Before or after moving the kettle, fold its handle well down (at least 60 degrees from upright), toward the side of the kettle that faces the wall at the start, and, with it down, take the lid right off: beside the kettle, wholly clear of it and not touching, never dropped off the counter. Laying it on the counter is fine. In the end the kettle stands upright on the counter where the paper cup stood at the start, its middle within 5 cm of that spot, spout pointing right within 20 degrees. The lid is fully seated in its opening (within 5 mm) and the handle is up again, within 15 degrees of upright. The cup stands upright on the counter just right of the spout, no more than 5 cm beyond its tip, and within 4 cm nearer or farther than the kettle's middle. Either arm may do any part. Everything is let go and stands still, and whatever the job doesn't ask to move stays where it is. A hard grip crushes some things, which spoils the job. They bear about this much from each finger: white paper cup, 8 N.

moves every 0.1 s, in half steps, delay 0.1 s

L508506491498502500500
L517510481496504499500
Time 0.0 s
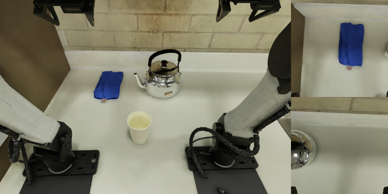C545 R564544375499587550600500502094 L450545370496589546600502504094

L539524452492512501500
L559534425488516500500
L579544394484520499500
L582548374482520501500
L582556364479518503500
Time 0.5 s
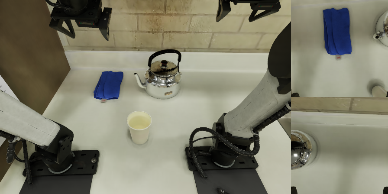C545 R564544375499587550600500502094 L464552359504592539599501487094

L578560363479516506500
L573562366478512508500
L573562370478510508500
L566570387480508511500
L566582400482506511500
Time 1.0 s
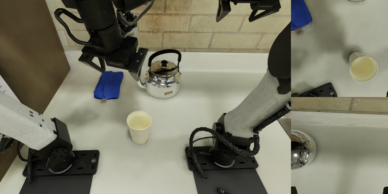C545 R564544375499587550600500502094 L485565332510597523593500463094

L552600434486500510500
L547608461489498502500
L532586489494494497500
L526562500499494494500
L522530504501494492500
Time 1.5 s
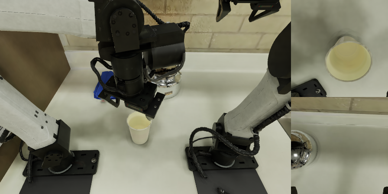C545 R564544375499587550600500502094 L493584320502599514591504458094

L514514502501496494500
L506504501
hold
L496504499
L494504499
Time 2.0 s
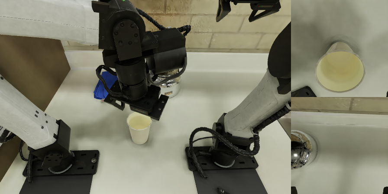C545 R564544375499587550600500502094 L495586321506599515591501459094

L494504499
L494504499
L496502499
L496502499
hold
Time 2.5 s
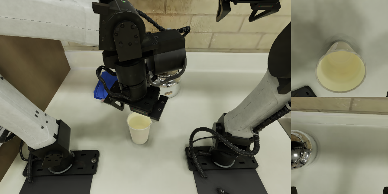C545 R564544375499587550600500502094 L495587321505599515592501460094

hold
L500514502
L501530506
L502560511
L511580516
L517576519501502494483
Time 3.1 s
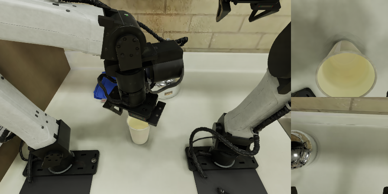C545 R564544375499587550600500502094 L493594321502599514592504461094

L523560520503504492482
L528532517504506489490
L526518515504506489500
L518506511503506492500
L513502508503504494500
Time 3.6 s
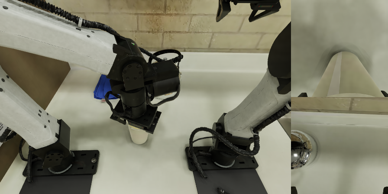C545 R564544375499587550600500502094 L494604322503599514592503462077

L509500506
L507500505
L505500505
L503500505
L501500504500504500486
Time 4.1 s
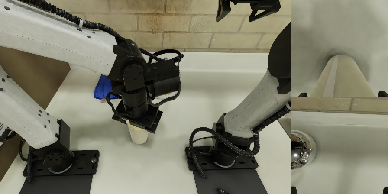C545 R564544375499587550600500502094 L495604323505599515592501462077

L502500502500504500486
L500500502500502500493
hold
hold
hold
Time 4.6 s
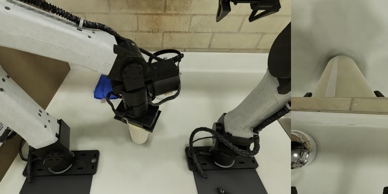C545 R564544375499587550600500502094 L495604323505599515592501460066

hold
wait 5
R490504496500506502466 L496488501
R483508491499512506466 L493478505
R457522480498528514481 L479452517
R438528469499544520500 L469424527
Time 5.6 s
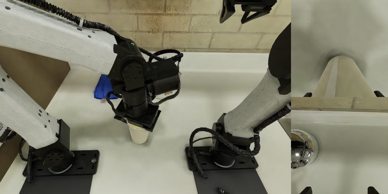C545 R562546375498588548600502501061 L495604324505599514592501461066

R415530463501566529500 L444412545502494498500
R406528466504584535500 L424412552502490498500
R402528479509600540500 L394440561499484504500
R404526492511610542500 L379462565497480506500
R407518511519616544500 L377472568495480505500
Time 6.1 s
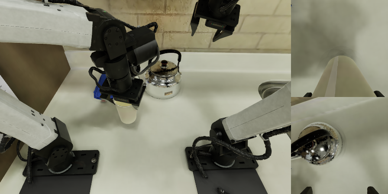C545 R540555367497589545594518472060 L483593337505598517597500474066

R407512525525618545500 L379478569495482503500
R412518540527616541500 L385482568496484501500
R419524547532612540500 L391480569498486500500
R451534561533600532500 L410478566500490498500
R478542569536588528500 L426478565500494498500
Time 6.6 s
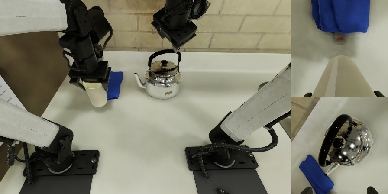C545 R517561370505585552559540429060 L456592353498599515600502499066

R503540563529566519500 L455480549502500498500
R512532551524546512500 L473480538503502496500
R512512537519528507500 L492480523505504497500
R516500525514520502500 L503480519505504497500
R515496517511514498500 L506480513507504497500
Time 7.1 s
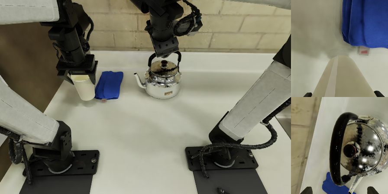C545 R514568378512580559530554421060 L446592360497599512600502504066

R519498509507510495500 L508480514507504497500
R519500507505510493500 L508482514507504497500
R519502505503508492500 L508482514505502497500
R517502505501506492500 L506484511505502497500
R512504502501504494500 L505490505
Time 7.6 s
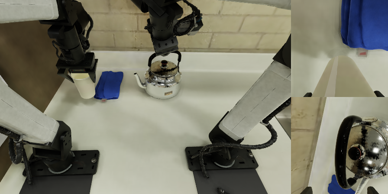C545 R515567380514578561527557422060 L447590361498599514600502503066

R508504499
R505504497
hold
hold
hold
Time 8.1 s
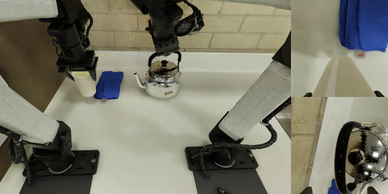C545 R516568380516577562526557422060 L447589362499599515600501503066

R501512504498500500477
R504524511498500500477
R507544528498500500488
R507556544
R498550546501494504500
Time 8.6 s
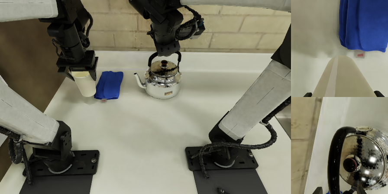C545 R519573381520578560525555420038 L447589362499599515600501503066

R489538543503492507500
R480520531503488507500
R478516521501488506500
R479506515499488506500
R480502509499490508500
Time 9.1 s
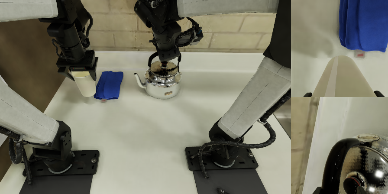C545 R521579387521577561525556421038 L447589362499599515600501503066

R483502507497490506500
R481502505499490506500
R481502505499490506462
R485500504499492506462
R490502500497494504484
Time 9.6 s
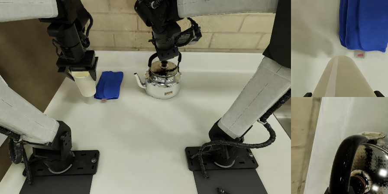C545 R520579388519577561525557422014 L447589362499599515600501503066

R492502499498496502489
R492502499498496502488
R492502499498496502488
R494502499
R494502499
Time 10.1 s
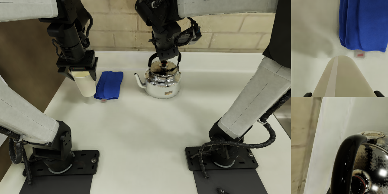C545 R520579388518577562526557422012 L447589362499599515600501503066

R496502497
R496502497
R495492493498494502490
R494482489498488502490
R490464478498474500490
R485446467496460499490
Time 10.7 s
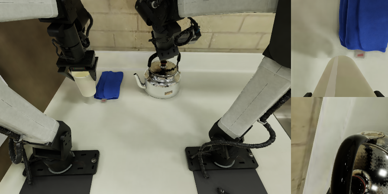C545 R519579388516577561529556422012 L447589362499599515600501503066

R482442452498442500490
R479436444502430502490
R473436434507414505490
R467438431511400506490
R459440432515390509490
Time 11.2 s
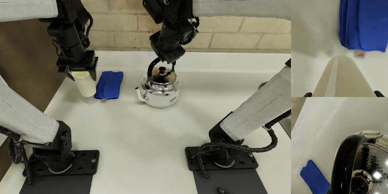C545 R514579376493585552561545435012 L447589362499599515600501503066

R455440433515384509490
R451440433517380509490
R445442430518376511490
R444442424518374513490
R445442418516374515490
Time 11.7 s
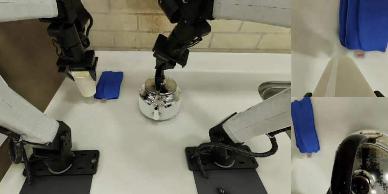C545 R509578361463588530590542489012 L447589362499599515600501503066

R446442412513372516490
R444442411511372516490
R444442413513372518490
R446444410513372518490
R447444404511372520490
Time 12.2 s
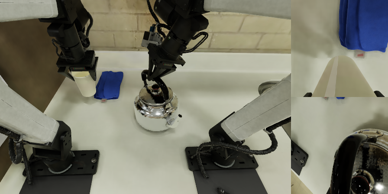C545 R502578346454588493573542554012 L447589362499599515600501503066

R452444403509376520490
R460450412507392519490
R471456422505408519490
R483468434501432516490
R491478446498448514490
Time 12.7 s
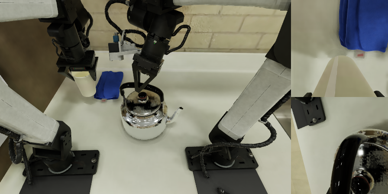C545 R494578332466588467518540590012 L447589362499599515600501503066

R495476459496468511490
R496474467494480511490
R497470471494490509490
R498468473492494509490
R498468473493498507490
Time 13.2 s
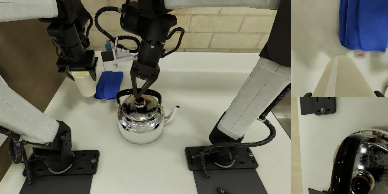C545 R493579329471588463499539592012 L447589362499599515600501503066

R498468475491500507490
R498468475491500507490
R498468475491500507490
R498468477491500507490
R499470482493500505490
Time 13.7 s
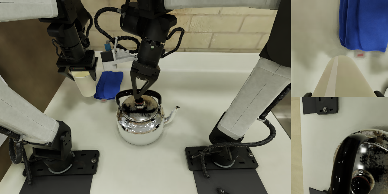C545 R493579328471587461498540591012 L447589362499599515600501503066

R498474489497502506490
R497482495
R498488498
R500492500
R500494502
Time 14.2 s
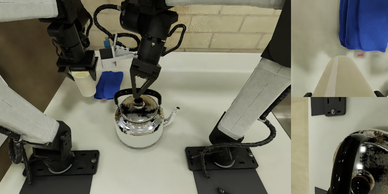C545 R493576326469586458497543590012 L447589362499599515600501503066

hold
hold
hold
hold
R500508502
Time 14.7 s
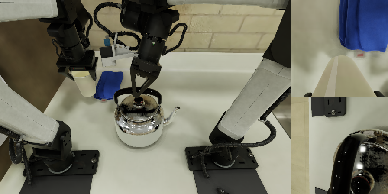C545 R493575326469586459497542591012 L447589362499599515600501503066

R500516502
R500522502
R500528502
R500532502
R500532502
R498528502
R497524504
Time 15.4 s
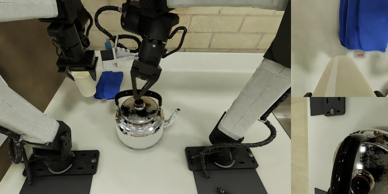C545 R493577325469586459498543590012 L447589362499599515600501503066

R497520504
R498520502
R500518502502500500517
R500518500500500500517
R500516500500500500515
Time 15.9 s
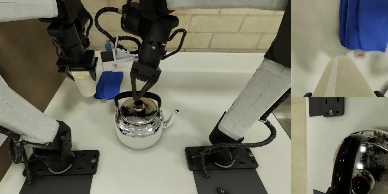C545 R493577325467585459497543590021 L447589362499599515600501503066

R505528507501498492500
R509534510502500488500
R509528510502500488500
R507526507510500488500
R506522503518502489500
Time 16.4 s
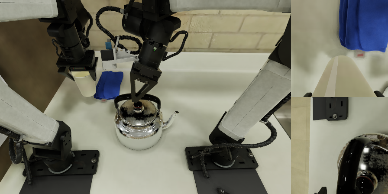C545 R492578324465584458496543590028 L447589362499599515600501503066

R506518491536506490500
R505512485552512491500
R503506482568514491500
R500506490576518493500
R498516500580520493500
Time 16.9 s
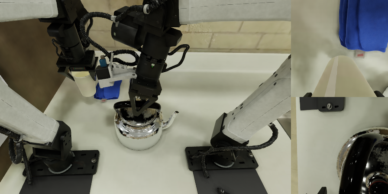C545 R493582317472593477495522597028 L447589362499599515600501503066

R497522508582522494500
R495522515585524498500
R492520521587524503500
R489518527584522508500
R486516532581522512500
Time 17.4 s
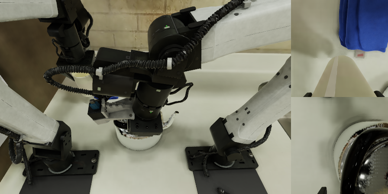C545 R495590309480596519493479597029 L447589362499599515600501503066

R486512536571520514500
R486502536562518515500
R486490536548516516500
R486484534536512516500
R491468527526510515515
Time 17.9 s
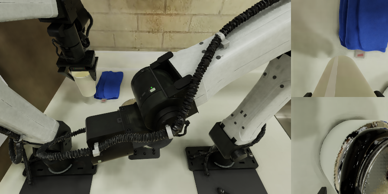C545 R494596309481585549496450586029 L447589362499599515600501503066

R492454521520506512515
R496424510519506509508
R500394502517506509500
R504396513509514508500
R515418533499522504500
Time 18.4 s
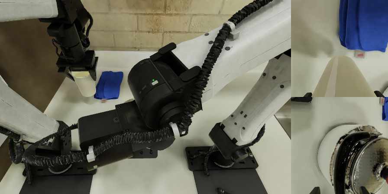C545 R492588307477583551501448585043 L447589362499599515600501503066

R524448561483538503500
R528462576464552508500
R523464579450562520500
R518464572442562529500
R511474557448556532500
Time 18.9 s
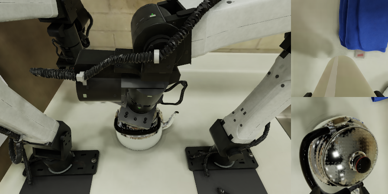C545 R495582319487591540531466589043 L447589362499599515600501503066

R502484547454548535500
R493490529466534533500
R488494522477526530500
R488496510488514520500
R491492507495508515500
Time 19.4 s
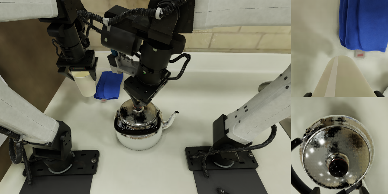C545 R497582327482596519558495581043 L447589362499599515600501503066

R491488507500506512500
R494488509503506509500
R498488512505506507500
R498488514505506507500
R498488514505506507500
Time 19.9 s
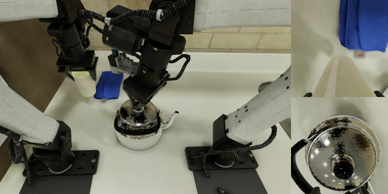C545 R496582327479596517559499580043 L447589362499599515600501503066

R498490510503504505500
R499494506
R499498504
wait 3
R497510506502500500495
R495524507502500500495
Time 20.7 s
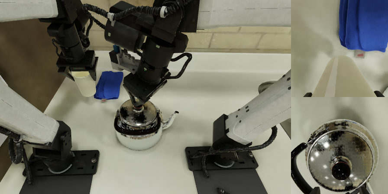C545 R495581328477596518561500579042 L447589362499599515600501503066

R492538511
R492546511
R490538510
R488534508
R491526507
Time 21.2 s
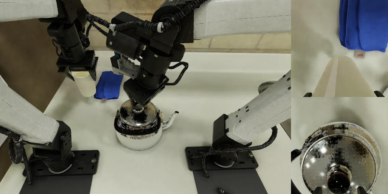C545 R495586329476595519562501578039 L447589362499599515600501503066

R493524505
R497520504499496494500
R500520502499496494500
R502518500499494494500
R502518498499494494500
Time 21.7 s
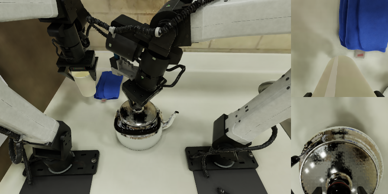C545 R493587330475595519563501578039 L447589362499599515600501503066

R503516496499494494500
R503516496499494494500
R501514496499494494461
R500510498499496496461
R500506498501498496475
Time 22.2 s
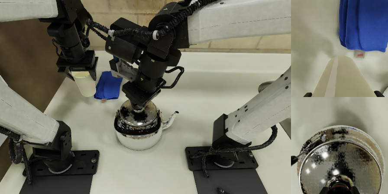C545 R493589330476595519562500579025 L447589362499599515600501503066

R500504498500498498475
R500504498500498498475
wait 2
R502490500
R502476500
R505454505
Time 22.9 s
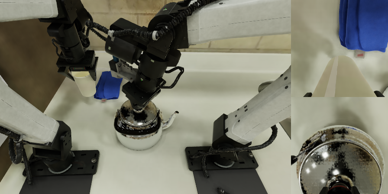C545 R494589330476595518561500579025 L447589362499599515600501503066

R510432510
R531434534
R555450556
R589476584
R605482599498494502490
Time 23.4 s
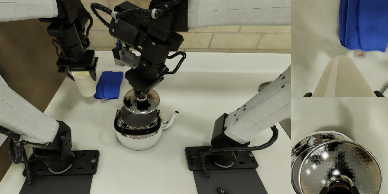C545 R498583339479596520564498577025 L447589362499599515600501503066

R605500599499490504490
R597522587497482504490
R570548567499478506490
R544562562500478510490
R518552548504478511490
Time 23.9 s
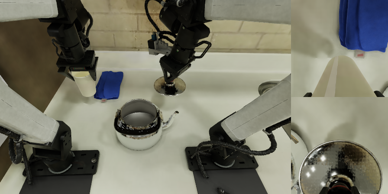C545 R521590359484597518568498574025 L447589362499599515600501503066

R503530541508482514490
R487500530512486514490
R483488519510492514490
R484486509506494511490
R487486504502498511490
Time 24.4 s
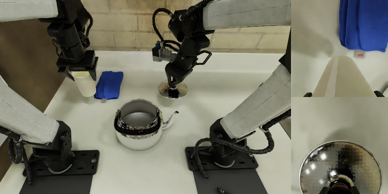C545 R524597365481597517562498579025 L447589362499599515600501503066

R488488500500498510490
R490488500500500510490
R492488501501500508490
R493488503501500506490
R495490503
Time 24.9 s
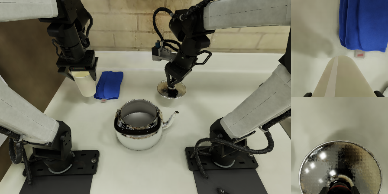C545 R523597364478596517561500579025 L447589362499599515600501503066

R497490504
R497490504
R499490504
R499490504
R499490504
R499492504
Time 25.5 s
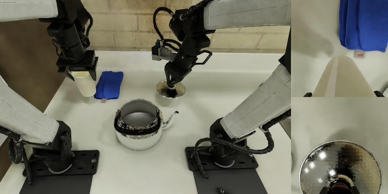C545 R523596364477596516561501579025 L447589362499599515600501503066

R500494502
hold
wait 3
R495490491
R489480484
R472452461
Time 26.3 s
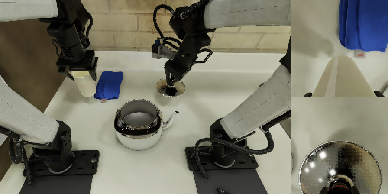C545 R522595365476595518561500579025 L447589362499599515600501503066

R458432438
R439432408497504495490
R432444389493510493490
R427474370490514490490
R425492370490520488490
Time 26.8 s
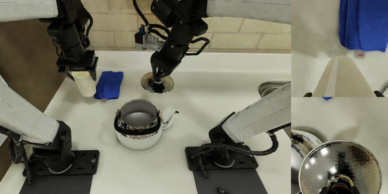C545 R507580351470593518553501585025 L447589362499599515600501503066

R441506393494526487490
R453510419498530489490
R476528463502530488490
R490544488502528488490
R501544506504522489490
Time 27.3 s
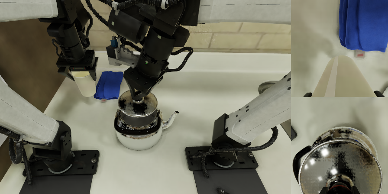C545 R493579329471595514554504584025 L447589362499599515600501503066

R502544511506516491490
R502538511506512491490
R500532510507510493490
R501528508505508493490
R501528508506506491490
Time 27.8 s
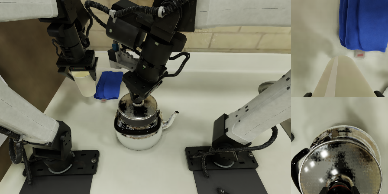C545 R493581329473595515559504581025 L447589362499599515600501503066

R503526509506506491490
R503526509506506491490
R503524507505506493490
R503516507505504495490
R499506504
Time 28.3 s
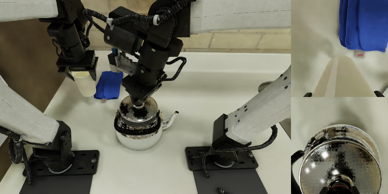C545 R494584330477596517561501579025 L447589362499599515600501503066

hold
hold
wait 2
R500504498496500501490
R500510498493500505490
R500518498491498505490
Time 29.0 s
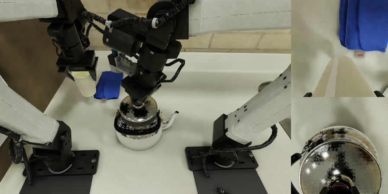C545 R494585330477595519562499579025 L447589362499599515600501503066

R499522496491498507490
R497516495491498507490
R495512495493498507490
R495508495493496507490
R499510496493496505490
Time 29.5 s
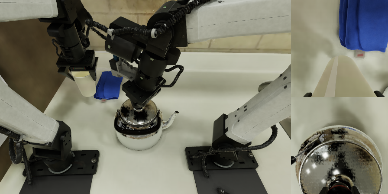C545 R494588331477595519562500578025 L447589362499599515600501503066

R499510496493496505490
R501508494493498503490
R501508494493498503490
R503508494493498503490
R503508494492496501519
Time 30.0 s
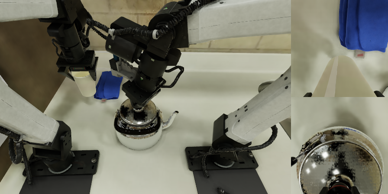C545 R493588331475595519562501578025 L447589362499599515600501503066

R503508494492498501519
R503508496494498499517
R499502496
R496498497
hold
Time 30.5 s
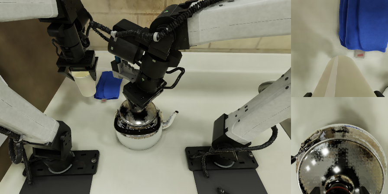C545 R494590330475596516562503578043 L447589362499599515600501503066

hold
hold
R500488500
R503480496
R507458493504500499500
R512438488507500495500
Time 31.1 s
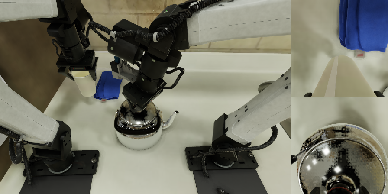C545 R494589330475596516561503579043 L447589362499599515600501503066

R516438489507500495500
R523450486507502493500
R528474493506504491500
R525480496505506493500
R520482501507506495500
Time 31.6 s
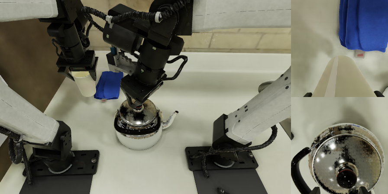C545 R493583328475596515559503581043 L447589362499599515600501503066

R516480503507506497500
R513480504506506499500
R511480504506506499500
R510484502506506499500
R508490501504504501500
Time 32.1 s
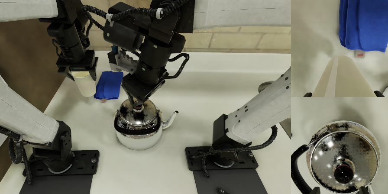C545 R495581328477596517560501580043 L447589362499599515600501503066

R506496501
R504498503
hold
hold
hold
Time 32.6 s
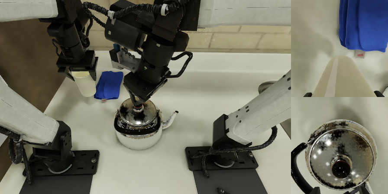C545 R496580328477596518561500579043 L447589362499599515600501503066

hold
R498500498507494495515
R497500493512490490515
R497498483530474479508
R496496477544462467500
R497502471562452458500
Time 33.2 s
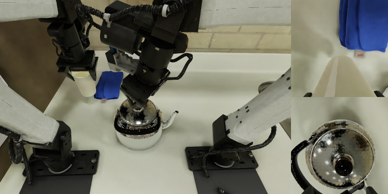C545 R495579325479595524554491583058 L447589362499599515600501503066

R501506472574450456500
R506514463582450459500
R507520457585454466500
R513528462581462475500
R515530472576470481500
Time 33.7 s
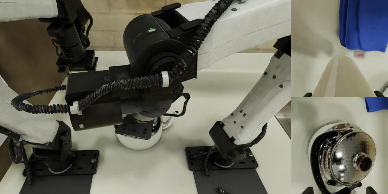C545 R492581312481582554515448584058 L447589362499599515600501503066

R512536502559482490500
R504544523544490493500
R501552541529496497500
R491558541518498499500
R488548534512498500500
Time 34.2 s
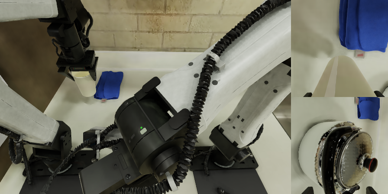C545 R494589310478566572502427568058 L447589362499599515600501503066

R490536525511496498500
R491510515509494497488
R497492516507496493488
R502472523497496493480
R502456525487498496487
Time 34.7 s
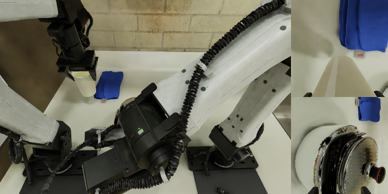C545 R492592313477565572504426567043 L447589362499599515600501503066

R503446531472496497488
R506450536463496494494
R512468539457492489500
R511482532451488488500
R507494528447484489500
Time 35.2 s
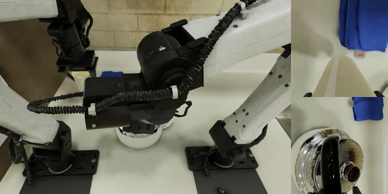C545 R492581321476577559511442581028 L447589362499599515600501503066

R500496522444482493500
R497498520448480495500
R493500517452478498500
R492504513460478499500
R492506509465478500500
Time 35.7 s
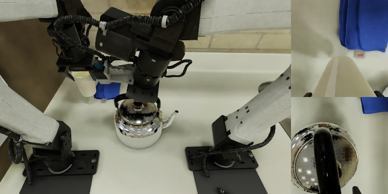C545 R494579331478591535512467594028 L447589362499599515600501503066

R490508498474480498500
R489510494478482496500
R488510488484484497500
R492510488488488498500
R494498485490490498516
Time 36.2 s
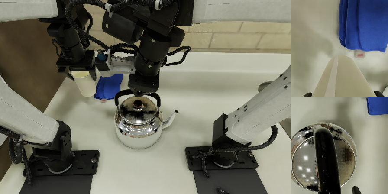C545 R494578333477594524508477597028 L447589362499599515600501503066

R498486486490490498516
R505458481492492499509
R513440474492492499500
R517444472490492496500
R519460473491492494500
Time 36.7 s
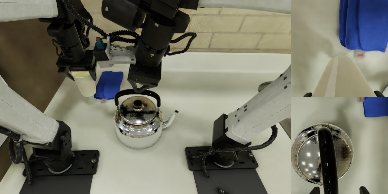C545 R495570333475594524507477597044 L447589362499599515600501503066

R515486474491492494500
R510502477491492494500
R503506480490494496500
R499504484492494499500
R495504483492494501500
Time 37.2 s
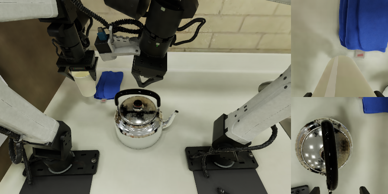C545 R498566332477595523506477597044 L447589362499599515600501503066

R494502485492494501500
R494502487494494501500
R494502489496494501500
R495502493
R496502497
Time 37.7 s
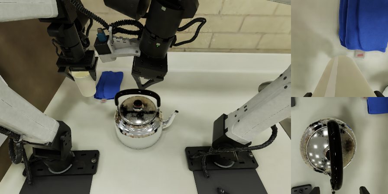C545 R497566330477595520505480598044 L447589362499599515600501503066

hold
hold
hold
R509498508500504500540 L505488497502502500500
R518498513500508502540 L509476493504504501500
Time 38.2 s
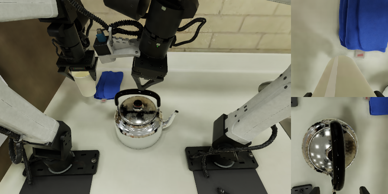C545 R497566329476595519503481598053 L447589362499599515600501503066

R544492528497520504532 L523442486510510500500
R570486540497532506511 L536408478516518499500
R606482557494546509506 L552368466523524498500
R630482561492552509500 L558350455523526498500
R645488563490556510500 L571360439518532499500
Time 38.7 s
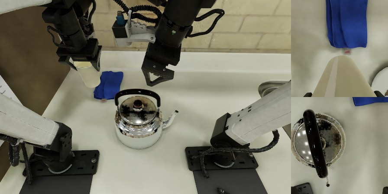C545 R507562338474593524524482595093 L455575361504597526600499491066

R646490561490556510500 L578378426514534502500
R645496555490554512500 L590418414507540505500
R639498552491552517500 L597446409503542507500
R634498547495550519500 L602476412501544506500
R630498547500548522500 L607492421501544508500
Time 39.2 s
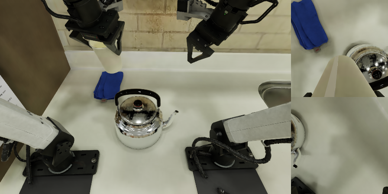C545 R540559354481592533569489572093 L478553346518593532590498456066

R623500549504548523500 L612502428501544506500
R623502553506548521500 L619502433503544505500
R605498552511540518500 L609498442504540503500
R592494556516536515500 L605494453506536499500
R563490545517526509500 L580492473507524497500
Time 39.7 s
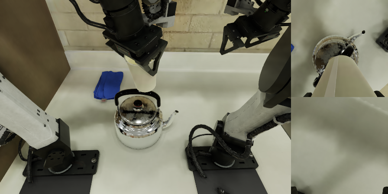C545 R567561362484591539592499539093 L500554328523595521567500426066

R546490538515518507500 L562492484507518495500
R526490529511510504500 L541490499507508493500
R516490523510508504500 L530490503507504493500
R511492518508506503500 L523490506507502493500
R510492514508506503500 L521492508507502493500
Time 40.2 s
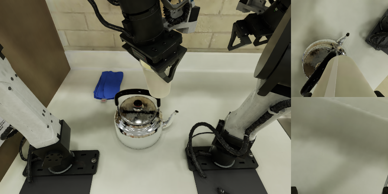C545 R573560365485589543595500532093 L507554324525595519561500420066

R510494514506506503500 L521492510507502493500
R510494514506506503500 L521492510507502493500
R508494512506504503500 L519494507507502495500
R505496507 L513496506
R501498504 L507498505
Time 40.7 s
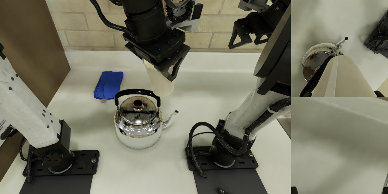C545 R574560367485588546595500531093 L509554325527594521560500420066

L504498503
hold
hold
hold
hold
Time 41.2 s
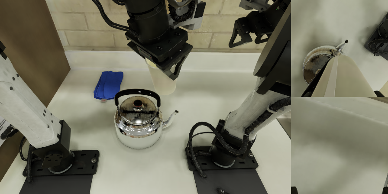C545 R574559367485587547595500530093 L510553325528593522560501420066

L510504504
L519508509498502502500
L551516525497506504500
L575522537495510503500
L603538548493514503500
L615550554491518505500
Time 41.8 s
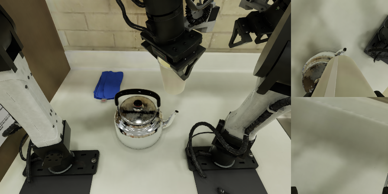C545 R574559367485587547595500530093 L519556329525594521557503418066

L598576545487516506500
L577598533486514510500
L538622515484510511500
L515638505484506513500
L498646498481504515500
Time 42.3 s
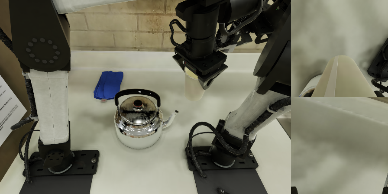C545 R574559367485587547595500530093 L535573337519597516550505413066

L500638500484500511500
L504618501487500506500
L504600501490498500500
L502576500490498498500
L500564500492498499500
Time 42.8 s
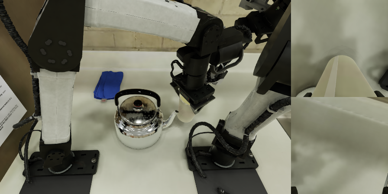C545 R574559367485587547595500530093 L534596337512599511548504412066

L498550500492498499500
L492544499492498501500
L489538496491498503500
L487534496489498504500
L485530495489498504500
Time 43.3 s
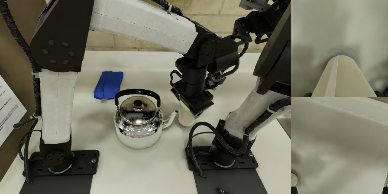C545 R574559367485587547595500530093 L536601337515598512548504412066

L483528495489498506500
L481526495489496506500
L481526493489496506500
L481526493489496506500
L483522495491498507500
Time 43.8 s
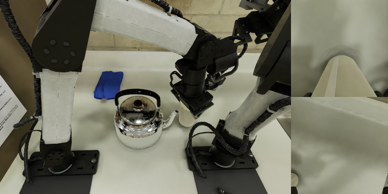C545 R574559367485587547595500530093 L536602337515598511548503412066

L489514494493498505500
L495506495
L495500495
L494500497
L494500497
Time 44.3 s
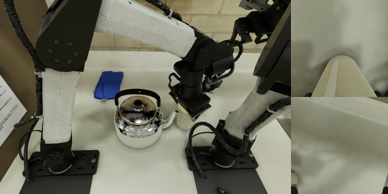C545 R574559367485587547595500530093 L535604337513599508549500413066

L494500499
L496500499
hold
L498500500502500500528
L498500500502500500528
L498500500502500500516
hold
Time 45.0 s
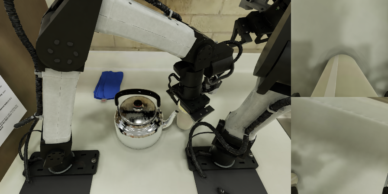C545 R574559367485587547595500530093 L534605337513599508549500413093

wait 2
L498484500
L496470499
L492442497
L489414496
L494376497506500491500
L495348495509498483500
L489320494512498478500
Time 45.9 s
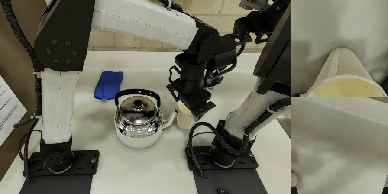C545 R574559367485587547595500530093 L534597336512599507549500413093

L483304493515496474500
L458322499516490476500
L433348503515482482500
L387392517512468488500
L362418533512456490500
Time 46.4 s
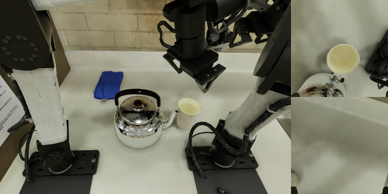C545 R574559367485587547595500530093 L530568336526596515552499415093

L333442549512444492500
L322456555511440494500
L323466553511438494500
L327468552513440494500
L329470550513440496500
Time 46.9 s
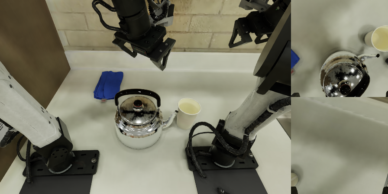C545 R574559367485587547595501530093 L498560345523594527578499438093

L331470548513442498500
L351474540512450500500
L369478530512460502500
L410484517510478502500
L437486510508488501500
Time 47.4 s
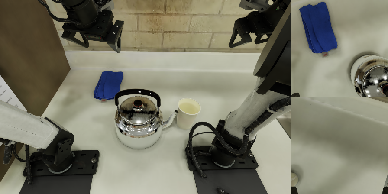C545 R574559367485587547595501530093 L468556355511591539597499474093

L469488501506500501500
L487488496506504501500
L495488493504506499500
L497488493504506499500
L497488491504504499500
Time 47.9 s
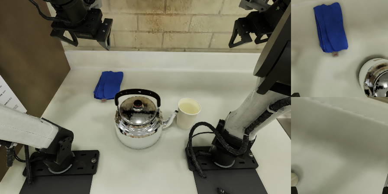C545 R574559367485587547595501530093 L463555357508591540598501479093

L497488493504504499500
L497488493504504499500
L499490496
L500494498
L502496502
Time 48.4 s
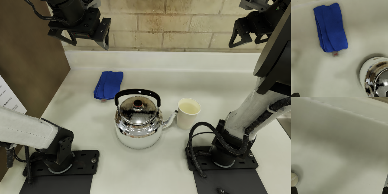C545 R574559367485587547595501530093 L462554355509591541597501476093

L502496502
L502496502
L502496502
L502496502
L502496502
L502496502
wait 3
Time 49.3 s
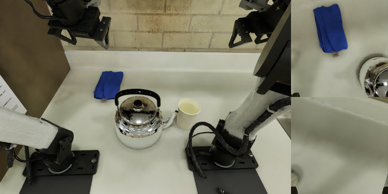C545 R574559367485587547595501530093 L462554355509590542597501476093

hold
hold
hold
hold
hold
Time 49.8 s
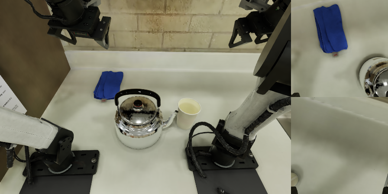C545 R574559367485587547595501530093 L462554356509590542597501476093

hold
hold
hold
hold
hold
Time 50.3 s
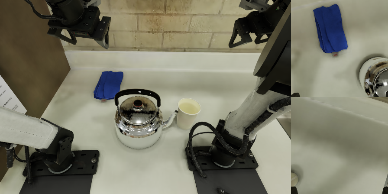C545 R574559367485587547595501530093 L462554356509590542597501476093

hold
hold
hold
hold
hold
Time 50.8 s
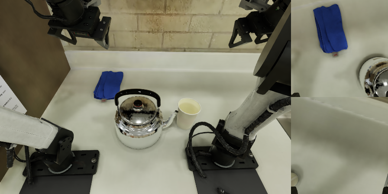C545 R574559367485587547595501530093 L462554356509590542597501476093

done
